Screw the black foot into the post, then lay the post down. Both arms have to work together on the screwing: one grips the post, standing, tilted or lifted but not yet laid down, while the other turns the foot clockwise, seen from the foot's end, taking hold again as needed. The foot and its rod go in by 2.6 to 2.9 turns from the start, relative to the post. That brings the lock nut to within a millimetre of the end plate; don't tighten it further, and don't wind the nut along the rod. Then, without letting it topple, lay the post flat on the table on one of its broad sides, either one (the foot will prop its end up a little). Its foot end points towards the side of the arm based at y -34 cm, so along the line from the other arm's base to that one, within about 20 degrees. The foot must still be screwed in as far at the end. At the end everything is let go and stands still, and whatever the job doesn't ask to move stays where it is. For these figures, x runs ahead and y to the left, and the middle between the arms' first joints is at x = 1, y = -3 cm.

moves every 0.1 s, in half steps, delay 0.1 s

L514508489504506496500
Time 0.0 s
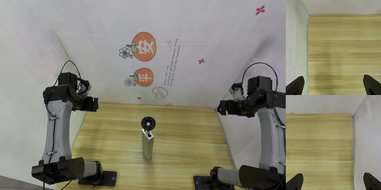C548 R603639350501589546600502494093 L425639356501590544600501496092

L529518479508514494500
L558528459515528487500
L581532442523538481500
L601538431527548477500
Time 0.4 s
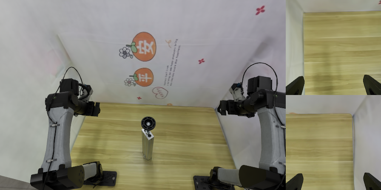C548 R603639350501589546600502494093 L430645350508587548599498488092

L609540429529554475500
L615544431529558473500
L617544429529560471500
L617542427531562469500
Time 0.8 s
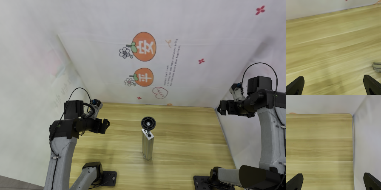C548 R603639350501589546600502494093 L447654338531576557592491462092

L615540427531562469500
L611538429529564469500
L607534429529562469500
L597532433527560467500
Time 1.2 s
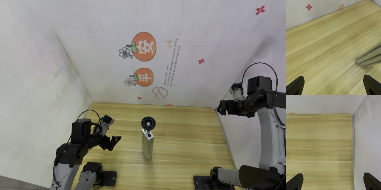C548 R603639350501589546600502494093 L464662328560558555572490432092

L589530436525558467500
L580526446521558469500
L572522451521560471500
L558514459519554473500
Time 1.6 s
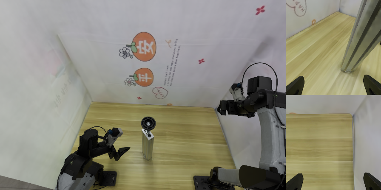C548 R603639350501589546600502494093 L477668322582539542548494413092

L548506464519552477500
L535498468515544483500
L525500473511536487500
L515502479506524492500
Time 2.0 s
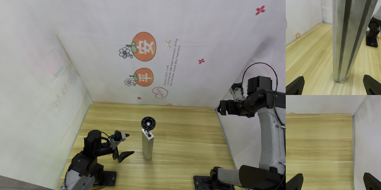C548 R603639350501589546600502494093 L483669319592527527529499404092

L507500486504516496500
L504498490502510498500
L504498494502508498500
L504498496502506498500
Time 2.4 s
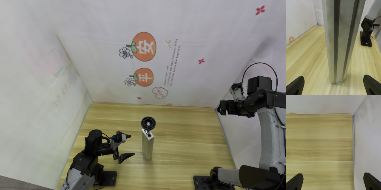C548 R603639350501589546600502494093 L483669317594526523524499403092

L502498496
hold
hold
hold
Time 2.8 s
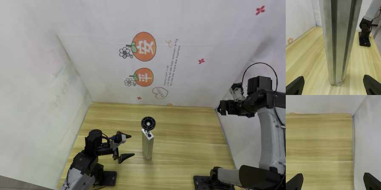C548 R603639350501589546600502494093 L484669317595525521522500402092

hold
hold
hold
L510500500500500498500
L520500499
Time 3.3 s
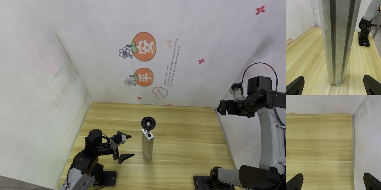C548 R603639350501589546600502494093 L484668317595524521522501402092

L532502499498498494500
L536506504494494492500
L539510510490488492500
L541510516488486493500
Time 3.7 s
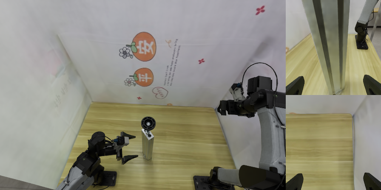C548 R603639350501589546600502494093 L491667315597517517516505401092

L537510520488482493500
L531512525488482495500
L527510525490480494500
L525506523492480494500
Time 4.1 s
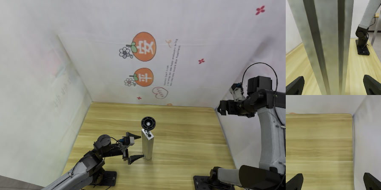C548 R603639350501589546600502494093 L497668316597513519519503402092

L523504519494480494500
L519504521494478494500
L517504521494476494500
L513504521496474494500
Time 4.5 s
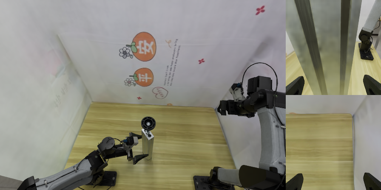C548 R603639350501589546600502494093 L502668317597509523523502403092

L509502522496474494500
L507500522496472494500
L505498522496472494500
L503498520498472496500
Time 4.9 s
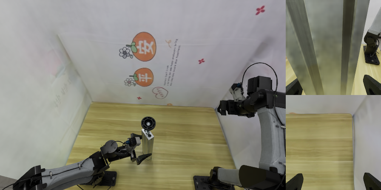C548 R603639350501589546600502494093 L504669317595507531531502405092

L499498520498470496500
L499496520498470494500
L497496520498470494500
L495498518496470496500
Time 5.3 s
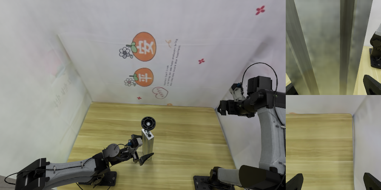C548 R603639350501589546600502494093 L506669318592505540540502408092

L493498516498472496500
L493492516498474494500
L491494516498480496500
L491494512496484496500
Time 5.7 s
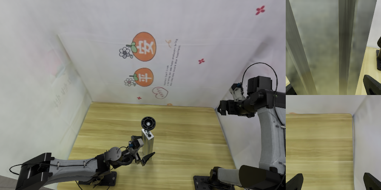C548 R603639350501589546600502494093 L506670319588506548548502412092

L492492508498490494500
L494490506498492494500
L496492504498494496500
L498492502498496496500
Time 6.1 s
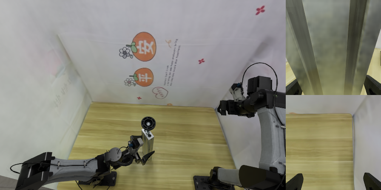C548 R603639350501589546600502494093 L505669320586505551551502414092

L498492502
L500494500
L500496500
hold
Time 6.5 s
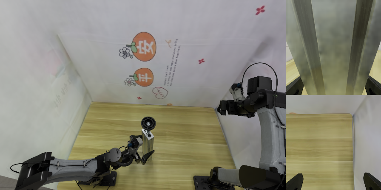C548 R603639350501589546600502494093 L505669320585505552552500415092

hold
hold
hold
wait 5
L502498500500500500460
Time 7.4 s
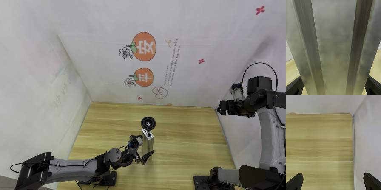C548 R603639350501589546600502494093 L505669320585505552552500415092

L502498500500500500460
L502496500500500500460
L502496500500500500460
L502496502500500500460
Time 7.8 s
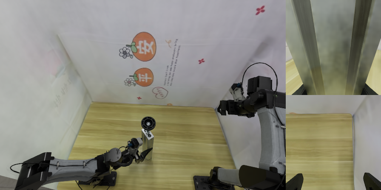C548 R603639350501589546600502494093 L505669320585505552552500415060

L502496502500500498460
R484494495506488498500 L506478510
R467488489512476495500 L513460519500502500490
R441476481524454489500 L515442529498512510490
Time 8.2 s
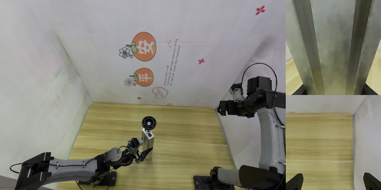C548 R602640349500589545600502497093 L506669321585509551552500414060

R415460474537434486500 L514430533499520514490
R401456471541422484500 L509420532499530516490
R399460471541416484500 L513404525503540514490
R401468477539414484500 L513396519505548512490
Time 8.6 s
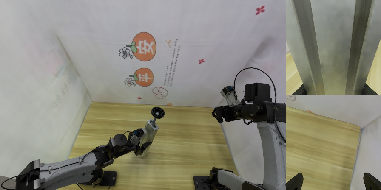C548 R590635345489580560595491529093 L504670330582535545548500412060

R401474477537414482500 L515388517508554508490
R403478478539414482500 L511394518510558506490
R405478476541414482500 L509406518512560507490
R409482476541414482500 L505424518514560507490
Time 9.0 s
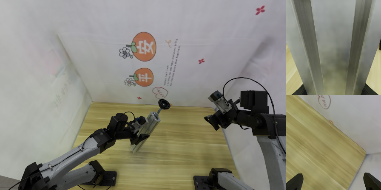C548 R576633343470570565574474562093 L501665336580554524533494406060

R409484476539412484500 L503432520516560505490
R411488478539412484500 L499444524516558505490
R411490480541412484500 L499452528516558505490
R415492480543412484500 L497464532516558505490
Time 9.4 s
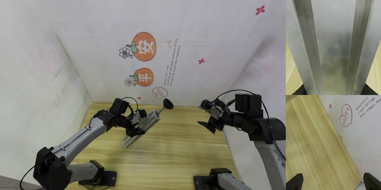C548 R564632341449562559540456580093 L496666339572570501513488402060

R419494480543412484500 L498474538516558503490
R421500484541412484500 L500486540514556503490
R423504486541412486500 L500498540512556505490
R427508487543412488500 L502504536512550505490
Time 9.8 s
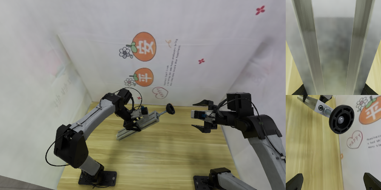C548 R553634340433559545501440580093 L492669344557579480491481402060

R431508487543414488500 L503508532510544506490
R439506489542422490500 L507500526510534500490
R448502490538430492500 L511494518508526496490
R459490490534444496500 L514484509508516490490
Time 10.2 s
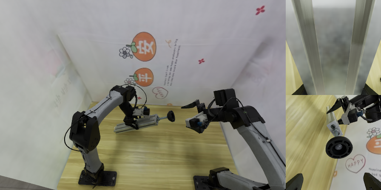C548 R545640340424560526468431565093 L490674349544585471475481405060

R466480492530454501500 L518478503505510486490
R476474491522470505500 L520474499503506484490
R482472491516480507500 L520474499501504482490
R486472493510486508500 L522474499499504482490
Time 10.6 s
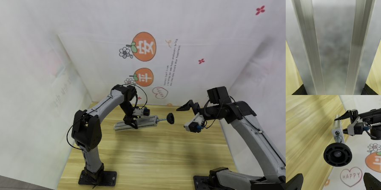C548 R542640340422560519457427553093 L489675349542586472473482405060

R488474493508490508500 L522474499499502482490
R488474493506492508500 L522476497499502484490
R488476493504492508500 L518482495497500486490
R490478494504494506500 L514486497498500490490
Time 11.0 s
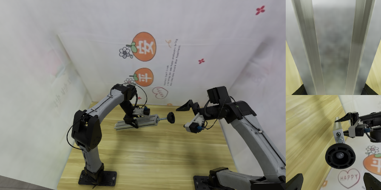C548 R542639340421558518457425550093 L491673349545585472471484406060

R494486496502496504500 L510490498498500492490
R498494498 L506494498
hold
hold
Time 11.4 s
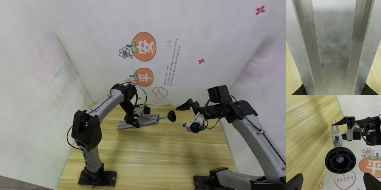C548 R541637339419556517457424548093 L493671349548583471470484406060

hold
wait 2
R484498507510494498500
R468496511520488495500
R473498513520490493500
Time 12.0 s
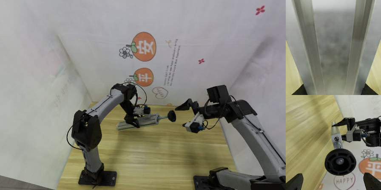C548 R538636339418555516455422544093 L493671349548583471470484406060

R479508515518496491500
R481514517518498491500
R481520517514498491500
R491524512506502492500
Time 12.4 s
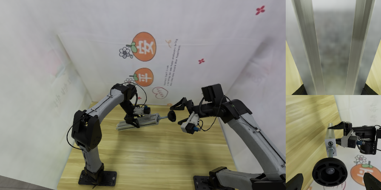C548 R533635341418555517453418533093 L493671349548583471470484406060

R495530512504502492500
R494532510504502492500
R492534510504502492500
R490536510504502492500
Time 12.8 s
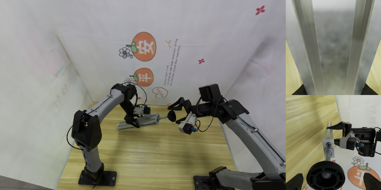C548 R531636341418555517451418529093 L493671349548583471470484406060

R490536510502502492500
R494536510500502492500
R498532510500504492500
R502528508500504494500
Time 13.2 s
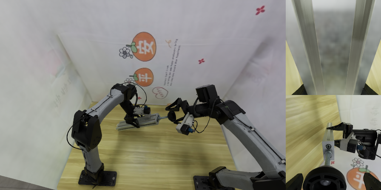C548 R529637342418555517450418527093 L493671349548583471470484406060

R504526508500504494500
R504526506498504494500
R504524506500504494500
R504518506500504496500
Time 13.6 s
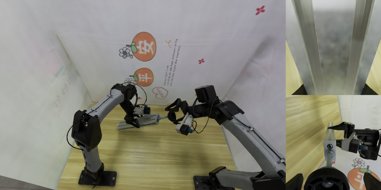C548 R529639342419556518449418528093 L493671349548583471470484406060

R502510504
R502504500
hold
hold
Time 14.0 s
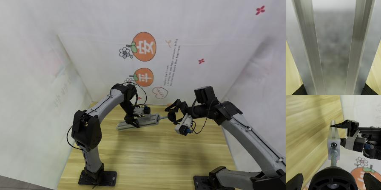C548 R530641343420558519448419528093 L492671349548583471470484406060

R500496498
R500496498
R500496498
R500496498
R500496498
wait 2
R500498498500500500460
R500498498500500500460
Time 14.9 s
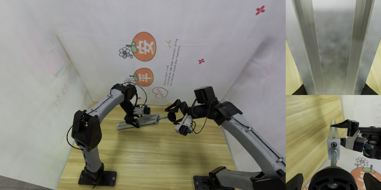C548 R530641343420557519448419528071 L492672349548583471470484406060

R500498500500500500460
R500498500500500500460
R500498500500500500460
R500498500500500500460
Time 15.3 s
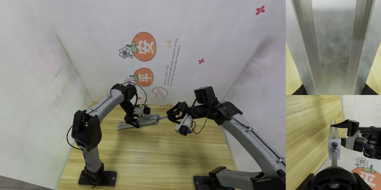C548 R530641343420557519448419528058 L492672349548583471470484406060

R500498500474516507490 L500500502502498500490
R500498500451534512490
R500498500413560520490 L498500500504496500490
R498496500387578527490 L498498500506496500490
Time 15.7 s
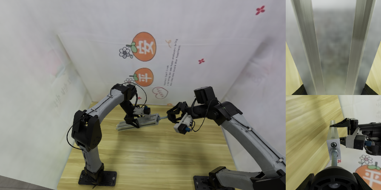C548 R530641342421558518456425549058 L492672349548583471470484406060

R500496502369592532490 L498498500508494500490
R500494504359598534490 L500496502508492500490
R502496506355602535490 L498496500506490500490
R502496506353604535490 L498496500506490502490
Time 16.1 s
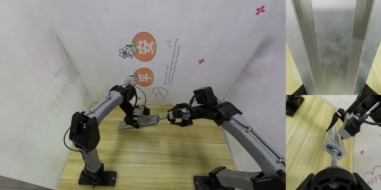C548 R529641342420558517499470595058 L492672349550583475471489405060

R502496508353604535490 L498496500504490502490
R504498508353604533490 L498496502504490502490
R504498510353606533490 L500496504506488502490
R504498510353606533490 L500496504506488502490
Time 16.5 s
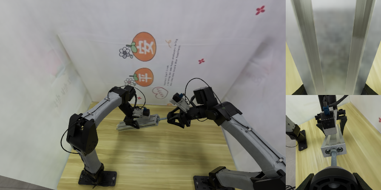C548 R529641341420557516545541579058 L492672349551583478472492404060

R504498510351606533490 L498496504506486502490
R504498510353606533490 L498496504506486504490
R504500510353606533490 L498496504506486504490
R504500510353604531490 L498496508508488504490
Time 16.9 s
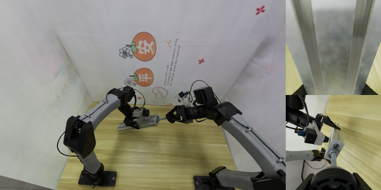C548 R529641341420557517558581503058 L492672348553583482476494403060

R504500508353604533490 L498496510510488504490
R504498506353604533490 L498496508510490504490
R502498506367592530490 L500498506508490502490
R502498506385580527490 L500500506506492502490
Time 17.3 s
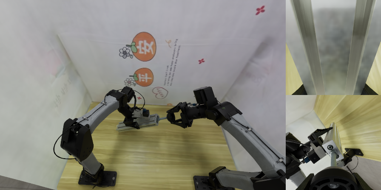C548 R529641342420558517528562426058 L492672349553584487479498402060

R502496506425554517490 L500498506504492502490
R502496508457534512490 L500498504502492502490
R502496508480518505490 L500498504500494502490
R502496508492510502490 L500500504500494502490
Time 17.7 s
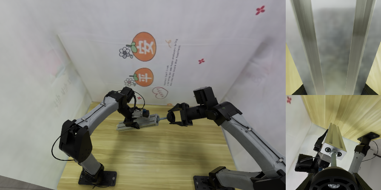C548 R529641341420557517506536407058 L492672349553584489479500402060

R502496508 L500500504500494502490
R502496508 L500500504498494502490
R502498508
R502496508
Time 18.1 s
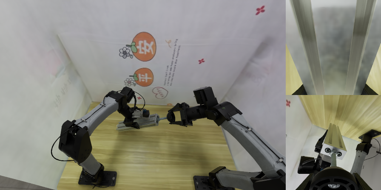C548 R529641341420557517504534406058 L492672349553584490480501402060

R502498506
R500498506
R500498506
R500498504
R500498504
R500498504
hold
R500498502504498500527
R500498502506496500527
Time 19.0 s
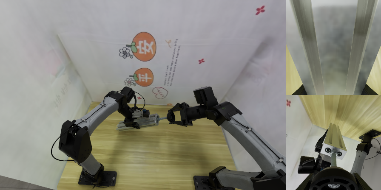C548 R529641342420557519503536407063 L492672349553584490482500402060

R500500498547466488521
R502504492585436476500 L502498502508514498490
R502504492629406466500 L504498502512518497490
R502504492656388461500 L504498502512518497490
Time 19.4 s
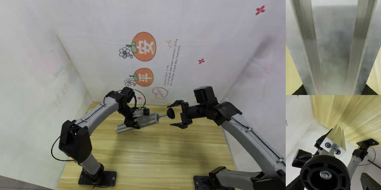C548 R529640343420556520527564428084 L492672349552585490490494401060

R502504492672376456500 L502496502512518495490
R502504490684368453500 L502496502512516495490
R502504490694362451500 L504496502510514498490
R502504492706354448500 L504496500508510498490
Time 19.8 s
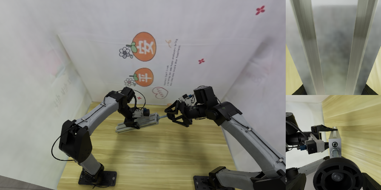C548 R529640343420556520559580510084 L492672349552585490485497401060

R502504492716346446500 L502496502506506498490
R502504490728340441500 L502496502
R502504490737332439500
R502504492747326437500
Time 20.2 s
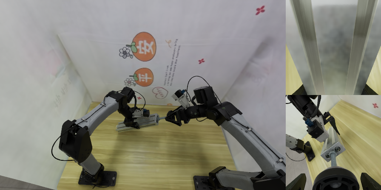C548 R529640343420557520543531585084 L492672349552585490482499402060

R502504492747326437500
R502504492747326439500
R502504490724342444500
R500504490702356449500
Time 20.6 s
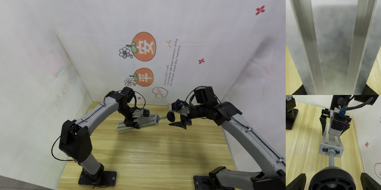C548 R529640343420557520491456589084 L492672349552585490482500402060

R502504492658386459500
R502504492613416471500
R500504490567448481500
R500504492532472491500
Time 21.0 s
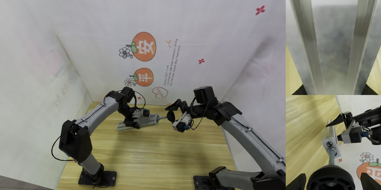C548 R529640344420557520451420534084 L492672349552585490482500402060

R502504492512486495500
R502504490502492498500
R500502490
R500504490494496500500
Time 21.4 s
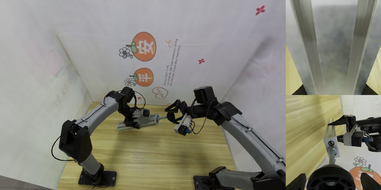C548 R529641343420557520448419526084 L492672349552585490482500402060

R500502492
R498500494
R498498496
R498498498
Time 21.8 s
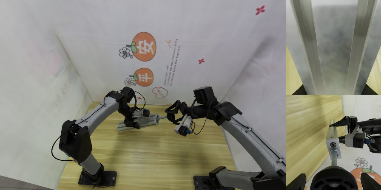C548 R529641343421558519447419526084 L492672349552585490482500402060

hold
hold
hold
hold
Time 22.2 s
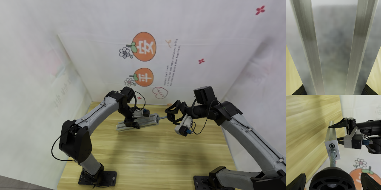C548 R529640342420557518448419526084 L492672349552585490482500402060

R500502502500502500460
R500502502500502500460
R500502500500502500460
R500502500500502500460
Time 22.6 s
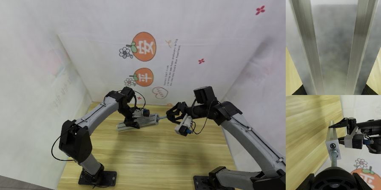C548 R529641342420557518448419527058 L492672349552585490482500402060

R500502500500502500460
R500502500500500500460
R500502500476518505490
R500502500450534510490 L500500500502500500490
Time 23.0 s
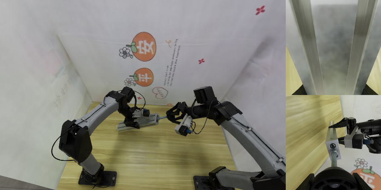C548 R529641342420557518449419530058 L492672349552585490482500402060

R500502500413560520490 L500500500504498498490
R500502500387578525490 L500500498506496498490
R500502498367590530490 L498500496506494498490
R500504496357596533490 L498504490
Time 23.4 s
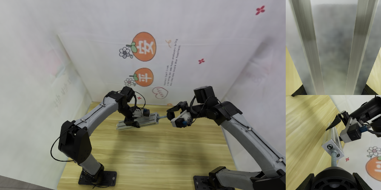C548 R529640343420557519475439575058 L492671351552585495484504401060

R500504496351598533490 L499504488500494496490
R500506496349600533490 L500504490502494496490
R500506494349600535490 L500504490502494496490
R500504494347602535490 L500504492500494496490
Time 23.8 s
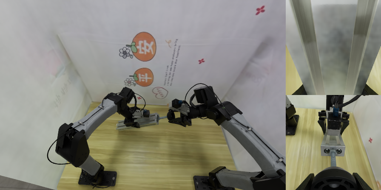C548 R529640343420557519525503597058 L492671351552585499486508401060

R500506494347602535490 L500506490500494496490
R500504494347600535490 L502508490498492496490
R500504494347600535490 L501510488498492496490
R498504494347600535490 L503512488496490496490
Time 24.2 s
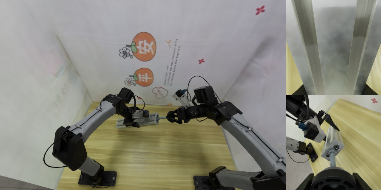C548 R529641343420557519559566546058 L492671351553585504486514402060

R498502494350600537490 L503510488494490496490
R498502496350602537490 L501512488494488496490
R498502498349602535490 L503514486492488496490
R498504498351602535490 L503516486492486496490
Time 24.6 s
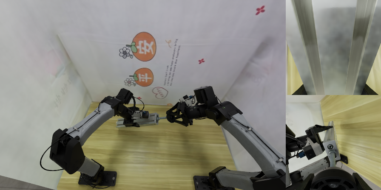C548 R529640342420557518547579461058 L491670352554583509488519402060

R500504500369590530490 L503516486490488498490
R500504502385580525490 L503518486490488498490
R500506502425552515490 L503518488490490500490
R500506500456532508490 L503518488490490500490
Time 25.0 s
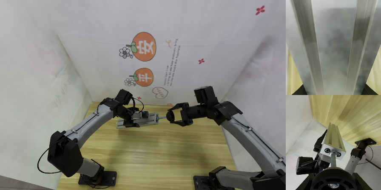C548 R529640342419556518510543410058 L492670351555582511491519402060

R500506500480516503490 L504518490492492502490
R500506500490508498490 L502518490492492502490
R500508500 L502516494494494502490
R498506498 L498510498
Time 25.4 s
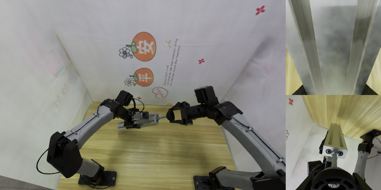C548 R529640343419556519503535406058 L492671349556583509493516401060

R498506498 L496506502
R498506498 L494504504
R498506498 L494504504
R498506498 L496504504
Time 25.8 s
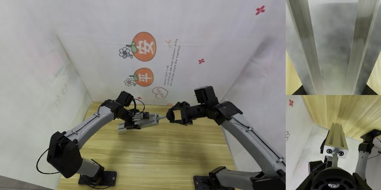C548 R529640343420557519503535406058 L493672349555583509494515401060

R500504498 L496502504
L496502504
L496502504
L496502504
L496500504
L496502504
L496500504
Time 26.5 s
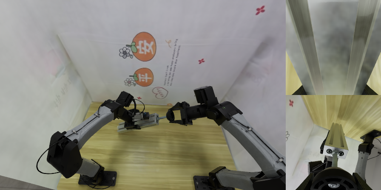C548 R529640343420557519503536407058 L492672349555583509494515401060

L496500502
hold
hold
R500502500502498500527
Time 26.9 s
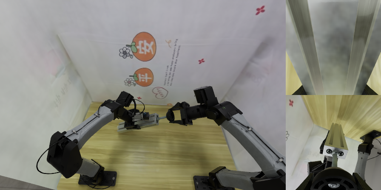C548 R529640343420557519503536407058 L492672349555583509493515401060

R500502500504496500527
R500500502548468490521
R502500506589440482500 L504498498
R502500504633410472500 L506496496500508496490
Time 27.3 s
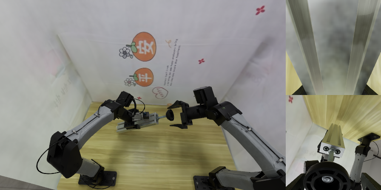C548 R529641342420557518517550415084 L492672350553584511497515401060

R502500506661390465500 L506496496500508496490
R502500506676378460500 L506496496500506496490
R502500506686372459500 L506496496500506498490
R502498506696366457500 L504498498
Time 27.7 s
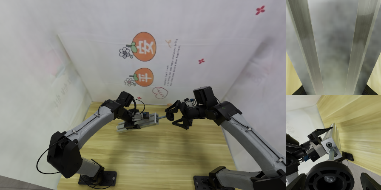C548 R529641342420558517557582487084 L492672350554584510495515401060

R502496506708358454500
R502496506716352454500
R502496506726344452500
R502496506736338449500
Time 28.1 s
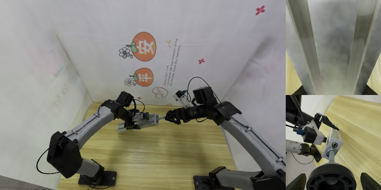C548 R529641342420558517550547573084 L492672349555583509493515401060

R502496506746332447500
R502496506744334447500
R502496506742334447500
R502496504718350452500
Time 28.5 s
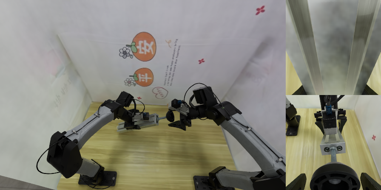C548 R529641342421558518500471596084 L492672349555583509493515401060

R502496504694368459500
R502496504649398469500
R502496504603430479500
R502494504560460489500
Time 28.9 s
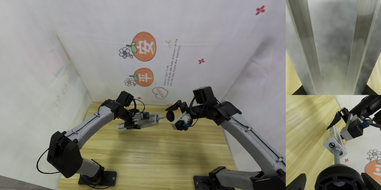C548 R529641342421559518452423541084 L492672349555583509493515401060

R502496504528482497500
R502494504514492501500
R502494504506498502500
R502494504
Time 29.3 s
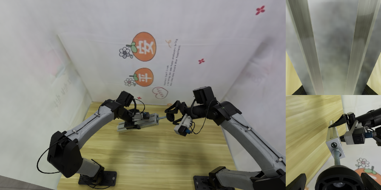C548 R529641342421559518447420527084 L492672349555583509493515401060

R502496504
R502496504
R500496502
hold
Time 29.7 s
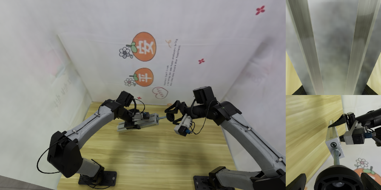C548 R529641343421558519447419527084 L492672349555583509493515401060

hold
hold
R500498498498500502460
R500498498498500502460
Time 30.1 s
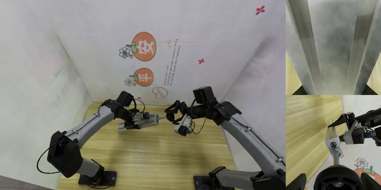C548 R529641343421558519448419527062 L492672349554583509493515401060

R500498496498500502460
R502500496498500500460
R502500496498500500460
R500500498500500500460
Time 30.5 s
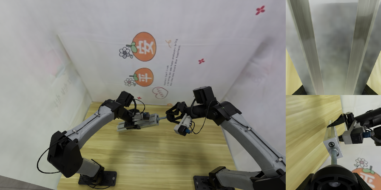C548 R529641343420558519448419527058 L492672349554583509493515401060

R500500498474516507490 L500498500502498498490
R500500498451534512490
R500500498413558522490 L500498500504496498490
R500498498387576527490 L500498500506494498490
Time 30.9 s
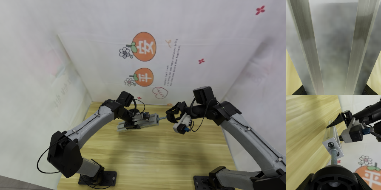C548 R529641343421558519456424548058 L492672350554584510493516401060

R500496496369590532490 L500500498506494496490
R498496494359594534490 L498500492504492496490
R496496494354598539490 L497500488504492496490
R496494494354600539490 L497500486502490496490
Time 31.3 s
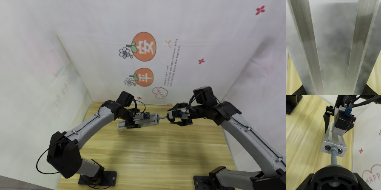C548 R529642343421559519500469595058 L493672351554583515494521403060

R496492494352600539490 L495502486502488496490
R496492496354600539490 L495502486500488494490
R496492498354602537490 L495502484498488494490
R498494500353602535490 L497504484498486494490
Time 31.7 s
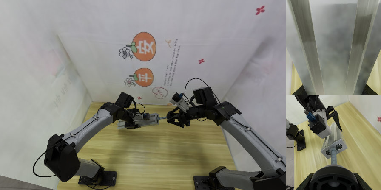C548 R529642342420558517546541579058 L492671352554582519495526404060

R500494504355604535490 L497504486498486494490
R500496504355604533490 L497504486500484496490
R500498506355604531490 L495504488500484496490
R500500508355604531490 L494504490500484498490
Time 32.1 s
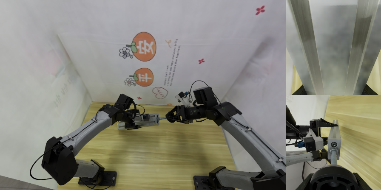C548 R529641341419556516557582503058 L493671351556580522498528404060

R502502510353604531490 L494506492500484498490
R503504512353604529490 L494506494504484498490
R503504512371592526490 L492504496504484500490
R500504510387582521490 L490504496504484500490
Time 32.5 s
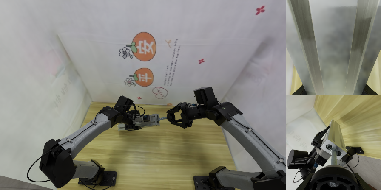C548 R529640341419556516527562426058 L493672350556579525501529404060

R500504510427554513490 L490502500504486500490
R500506510458534506490 L490504500502488502490
R500506510480518501490 L490504500502490502490
R502506510492510498490 L490502500502490502490
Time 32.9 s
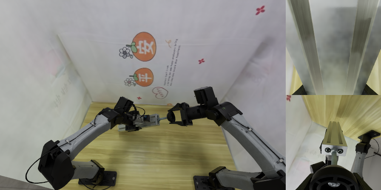C548 R529640341419556517506536407058 L493672350556579526503530405060

R500506510498506496490 L490504500502492502490
R500506510 L490504502500494502490
R500504510 L494504502
R500504508 L494504502
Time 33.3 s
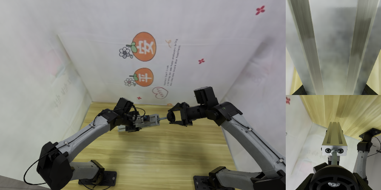C548 R529640341419556517504534406058 L493671350555578528505531405060

R500504508 L494504502
R500504506 L494504502
R500502506 L496502502
R502500504 L496500502
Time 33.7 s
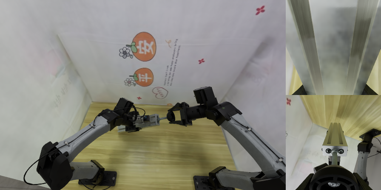C548 R528641342419556518504535406058 L493672349555579528506530405060

hold
hold
hold
hold
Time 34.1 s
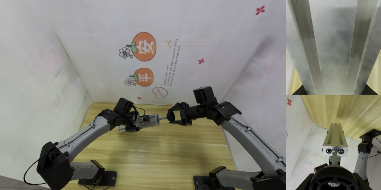C548 R528641342419557518504535406058 L493672350555579528506530405060

hold
R502500500504498500527
R502500500506496498527
R502498500550468490521
R496492498589436484500 L508498494
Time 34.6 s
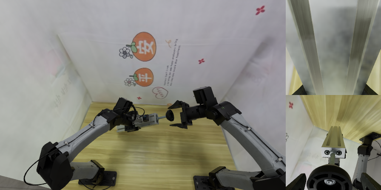C548 R529642343422559519507540409084 L491672351553579530508530405060

R494490496633404474500 L510498492500506498490
R494490496661382467500 L510498492500506496490
R494490494677370464500 L510498494
R492488494686362461500 L508498494
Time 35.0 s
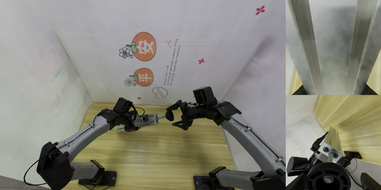C548 R530642343422560520550578463084 L491672351553579530507531405060

R492488494696356459500 L506498496
R492488494706348456500 L506500496
R492488494716342454500 L504500498
R492488494726336452500
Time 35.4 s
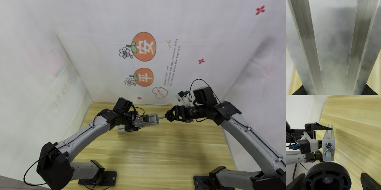C548 R530643343422560520560560553084 L492672350555579529507530405060

R492488494734328449500
R492488494744322447500
R492488494742322447500
R492488494742324447500
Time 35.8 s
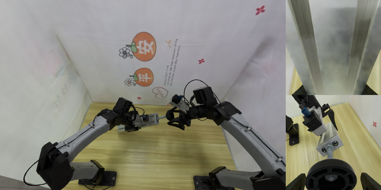C548 R530643343423560520518491598084 L492672350555578529507530405060

R492488492718340454500
R492488492694356459500
R492488492651386471500
R492488492605418481500
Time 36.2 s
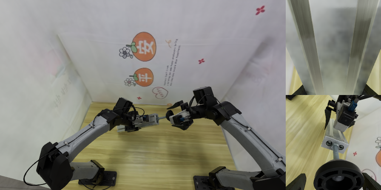C548 R530643344423560520460429558084 L492672350555579529506530405060

R492488492562450493500
R492486492528472501500
R492486492512484505500
R490486492506490508500
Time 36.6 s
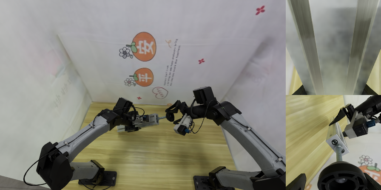C548 R530643344423561520446421530084 L492672350555579529506530405060

R490486492502492510500
R490486492500494510500
R492490490496496508500
R496492492496498506500
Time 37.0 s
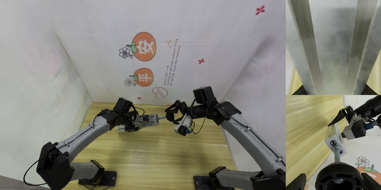C548 R529642343421559520447420527084 L492672350555579529506530405060

R498496496
R498496498
hold
hold
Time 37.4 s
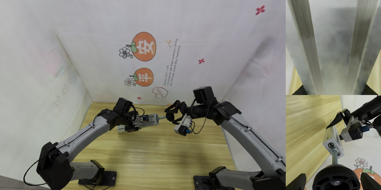C548 R529641343420557518448419527084 L492672350555579529506530405060

hold
R502500500500500500460
R502500500502500500460
R502500500502500500460
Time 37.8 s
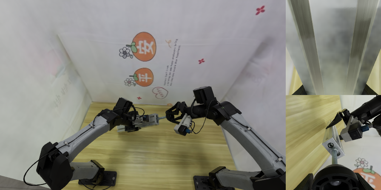C548 R529641343420557518449419528058 L492672350555579529506530405060

R502502498500500498460
R502502498500500498460
R502502500502500498460
R502502500476516505490 L500500500502498500490
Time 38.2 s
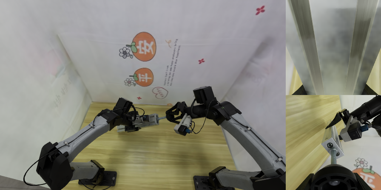C548 R529641343420557518449419528058 L492672350555579529506530405060

R502502500450534510490
R502502498413560520490 L498500500504496500490
R500502498385578525490 L500500500504494500490
R500502498367592530490 L500500498504494500490
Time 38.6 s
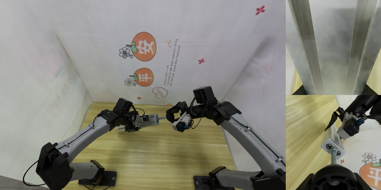C548 R529641343420557518464430561058 L492672351554578532507533406060

R500500500357598533490 L500500498502494498490
R500500502353602535490 L500500498502492498490
R500500502351604535490 L500502496502492498490
R502502502351604533490 L500502498502492498490
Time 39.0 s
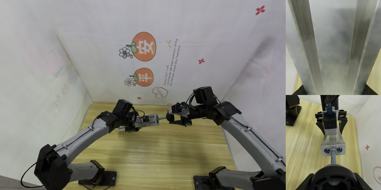C548 R529641342420557517512487598058 L492672351554576535508537407060

R502502504351604533490 L500502498502492498490
R502504506351604533490 L498502500504490500490
R500504504351604533490 L498502502506490500490
R500504504349604533490 L496500506506492502490
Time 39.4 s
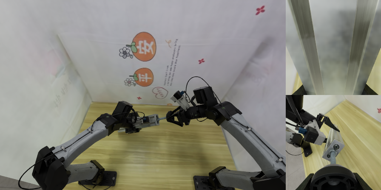C548 R529641342420557518553554565058 L492672350555575537512537408060

R500504502349604533490 L496500506506492502490
R498502502349604535490 L496498504508494502490
R498500500350602537490 L496500502506494500490
R496500500350602537490 L496502500504494498490
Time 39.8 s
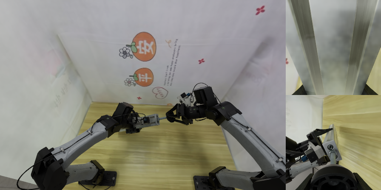C548 R529642342421558519556581483058 L492672350553574542513542410060

R496496500352602537490 L498502500504492498490
R494496502369590534490 L498502500502492496490
R494494504387580531490 L500502500500492496490
R496494506425554521490 L500504498496492496490
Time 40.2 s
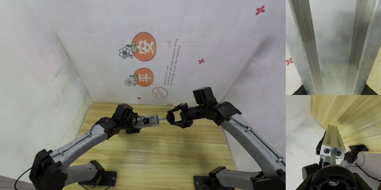C548 R529642341420558517521552417058 L492671351553572546513546412060

R496496508457534512490 L500504498494492496490
R496494508482518507490 L502504500494492496490
R498496510494510502490 L502504500494492496490
R499496512500506502490 L502506500494492496490
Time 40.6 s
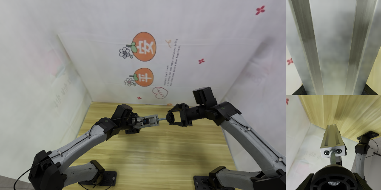C548 R529642341420558516507535407058 L492671351553571546513546412060

R499496512 L502504500494492496490
R498496510 L502504500494492496490
R500498510 L500502500494494496490
R502500510 L500502502496494498490
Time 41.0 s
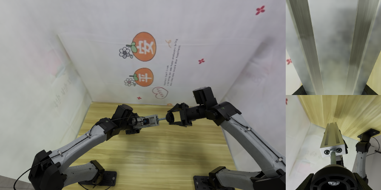C548 R528641341419556515506534406059 L492671350552571546515546412060

R502502510 L500502502496494498490
R502502508 L500502502496496498490
R502504506
R504504506
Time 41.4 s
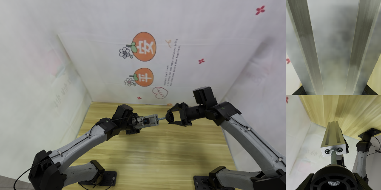C548 R528640341418556516506535406059 L492671350552572547516545412060

R504506506
R504506506
R504506504
R504504504
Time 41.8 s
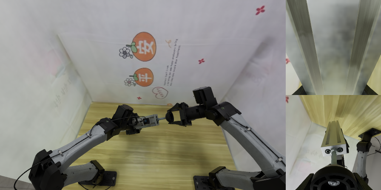C548 R528641341418556516505535406059 L492672350552572546516545412060

R504504504
R504502504
R502502504
R502502502
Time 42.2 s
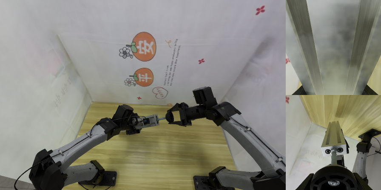C548 R528641342419556517506536407059 L492672350552572546516544412060

L500496500
L500494500
L500494500
R502500500498502500535 L500494500
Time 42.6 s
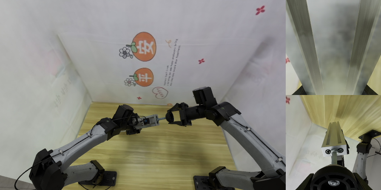C548 R528641342419557517506536407058 L492672350552572545516544412060

R504498500498502500535 L500494500
R508494494496500500526 L500494502
R505486480492492506500 L500494504512512507490
R517470469490488510500 L498494504517514511490
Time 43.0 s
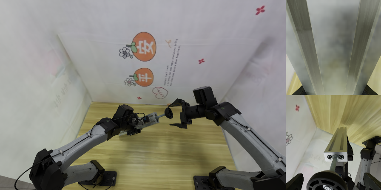C548 R531643345424561524502539408092 L492673350553573544525537410060

R528454465493488512500 L498494504517514511490
R534436460495484516500 L496504504509516518490
R532426454497482518500 L494512504503516526490
R522428455499480522500 L494534504490516539490
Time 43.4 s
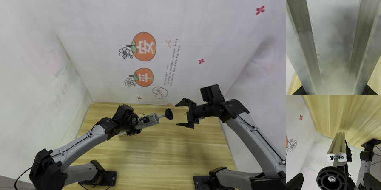C548 R541639344428565525500536407092 L492674349550576542521536409060

R512436457501478522500 L496552506482518549490
R494450462499478522500 L496570506479518555490
R481458469499478524500 L498578504479520555490
R475468469495480524500 L498582502477522555490
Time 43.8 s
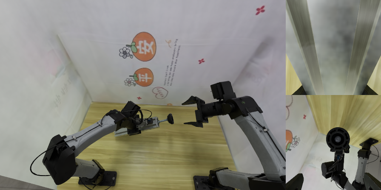C548 R545634343427564526502539408092 L491684349531592525510523403060

R475472469491484522500 L496586500475522555490
R475474469489484523500 L494586500475522555490
R477474471489486523500 L492584496472522553490
R477474475493486520500 L490576496480520543490
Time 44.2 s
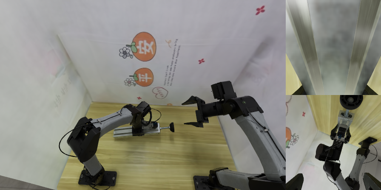C548 R545634341425562523503538408092 L492697348505600505501505400060

R479478481493488518500 L490568496485520533490
R483484485495490514500 L486552495491518522490
R487490489495492512500 L484540493495516516490
R492494494496496508500 L484532493497516512490
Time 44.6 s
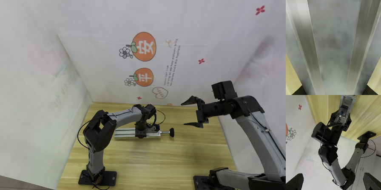C548 R543631339421558519504537407092 L492705349497600500499500400060

R494498496 L483532489497516512490
L477534483495516514490
L475534481493516516490
R500504502 L471532477493516516490
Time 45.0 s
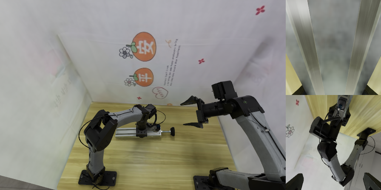C548 R542630339419556518505537407092 L494706351499600503499503400060

R500504502 L471530475491516516490
R500504502 L471530475493516516490
R500504502 L471530475493516516490
R500504502 L471530475491516516490
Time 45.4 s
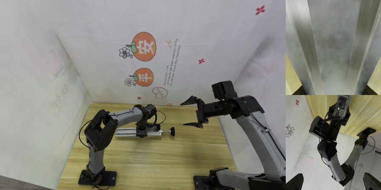C548 R542630339419556518505536407092 L493706351498600502499502400060

R500504502 L475524479493514514490
R500504500 L481516487494510510490
R500504500 L490506492498506506490
R500504500 L494502496
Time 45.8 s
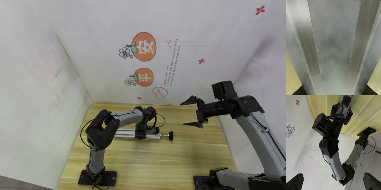C548 R542630339419556518504536407092 L491709349493600501494500400060

R502506502 L494502496
R502506502 L496502496
R502504500 L496502494
L496502496
L496502496
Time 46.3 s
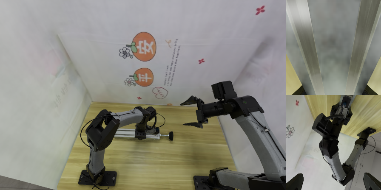C548 R542631339419556518504536407092 L491709349493600500494500400060

L496502496
L498502496
hold
hold
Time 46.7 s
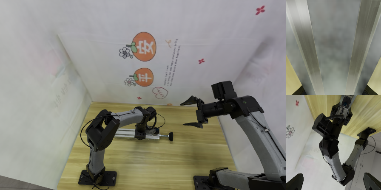C548 R542631339420556518504536407092 L491709349493600500492500400060

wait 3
L500498500498500500527
L500496502498500500527
L502490502500500500522
L508484510
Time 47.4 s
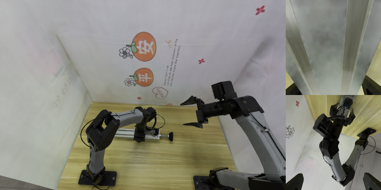C548 R542631339420556518504536407092 L490709347490599499491498400086

L511446512502496494500
L515410515504496492500
L525376527509496488500
L529360529513494483500
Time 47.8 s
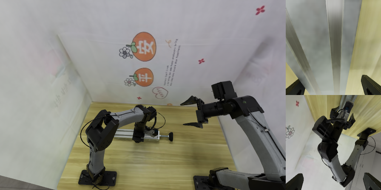C548 R542631339420556518504536407092 L487700345484599494490493401086

L529398529513494481500
L525442527511494483500
L517474519507494488500
L515482517506494490500
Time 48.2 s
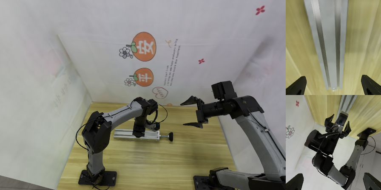C548 R542631339420556518504536407092 L489690347487599497490496401086

L517482517505494488500
L517482517505494488500
L515484513504496490500
L510488508502496492500
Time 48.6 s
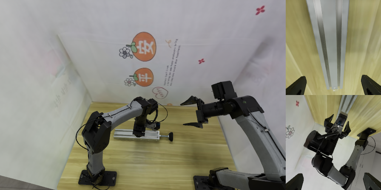C548 R542631339420556518504536407092 L490689348489599499490498401086

L506492506502496494500
L502496504
L502496504
L500496504
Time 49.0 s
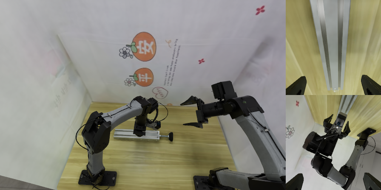C548 R542631339420556518504536407092 L491688348491600499491498400086

hold
hold
hold
hold
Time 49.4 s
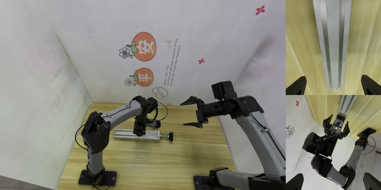C548 R542631339420556518504536407092 L491688348492600499492498400086

hold
hold
hold
hold
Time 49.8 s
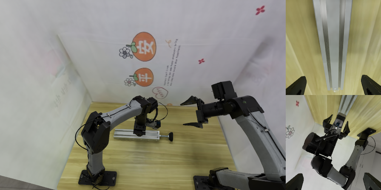C548 R542631339420556518504536407092 L491688348492600499492498400086

hold
hold
hold
hold
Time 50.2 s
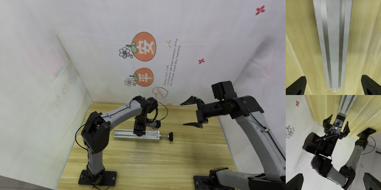C548 R542631339420556518504536407092 L491688348492600499492498400086

hold
hold
hold
hold
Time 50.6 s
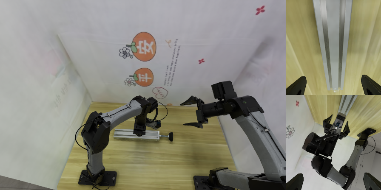C548 R542631339420556518504536407092 L491688348492600499492498400086

done
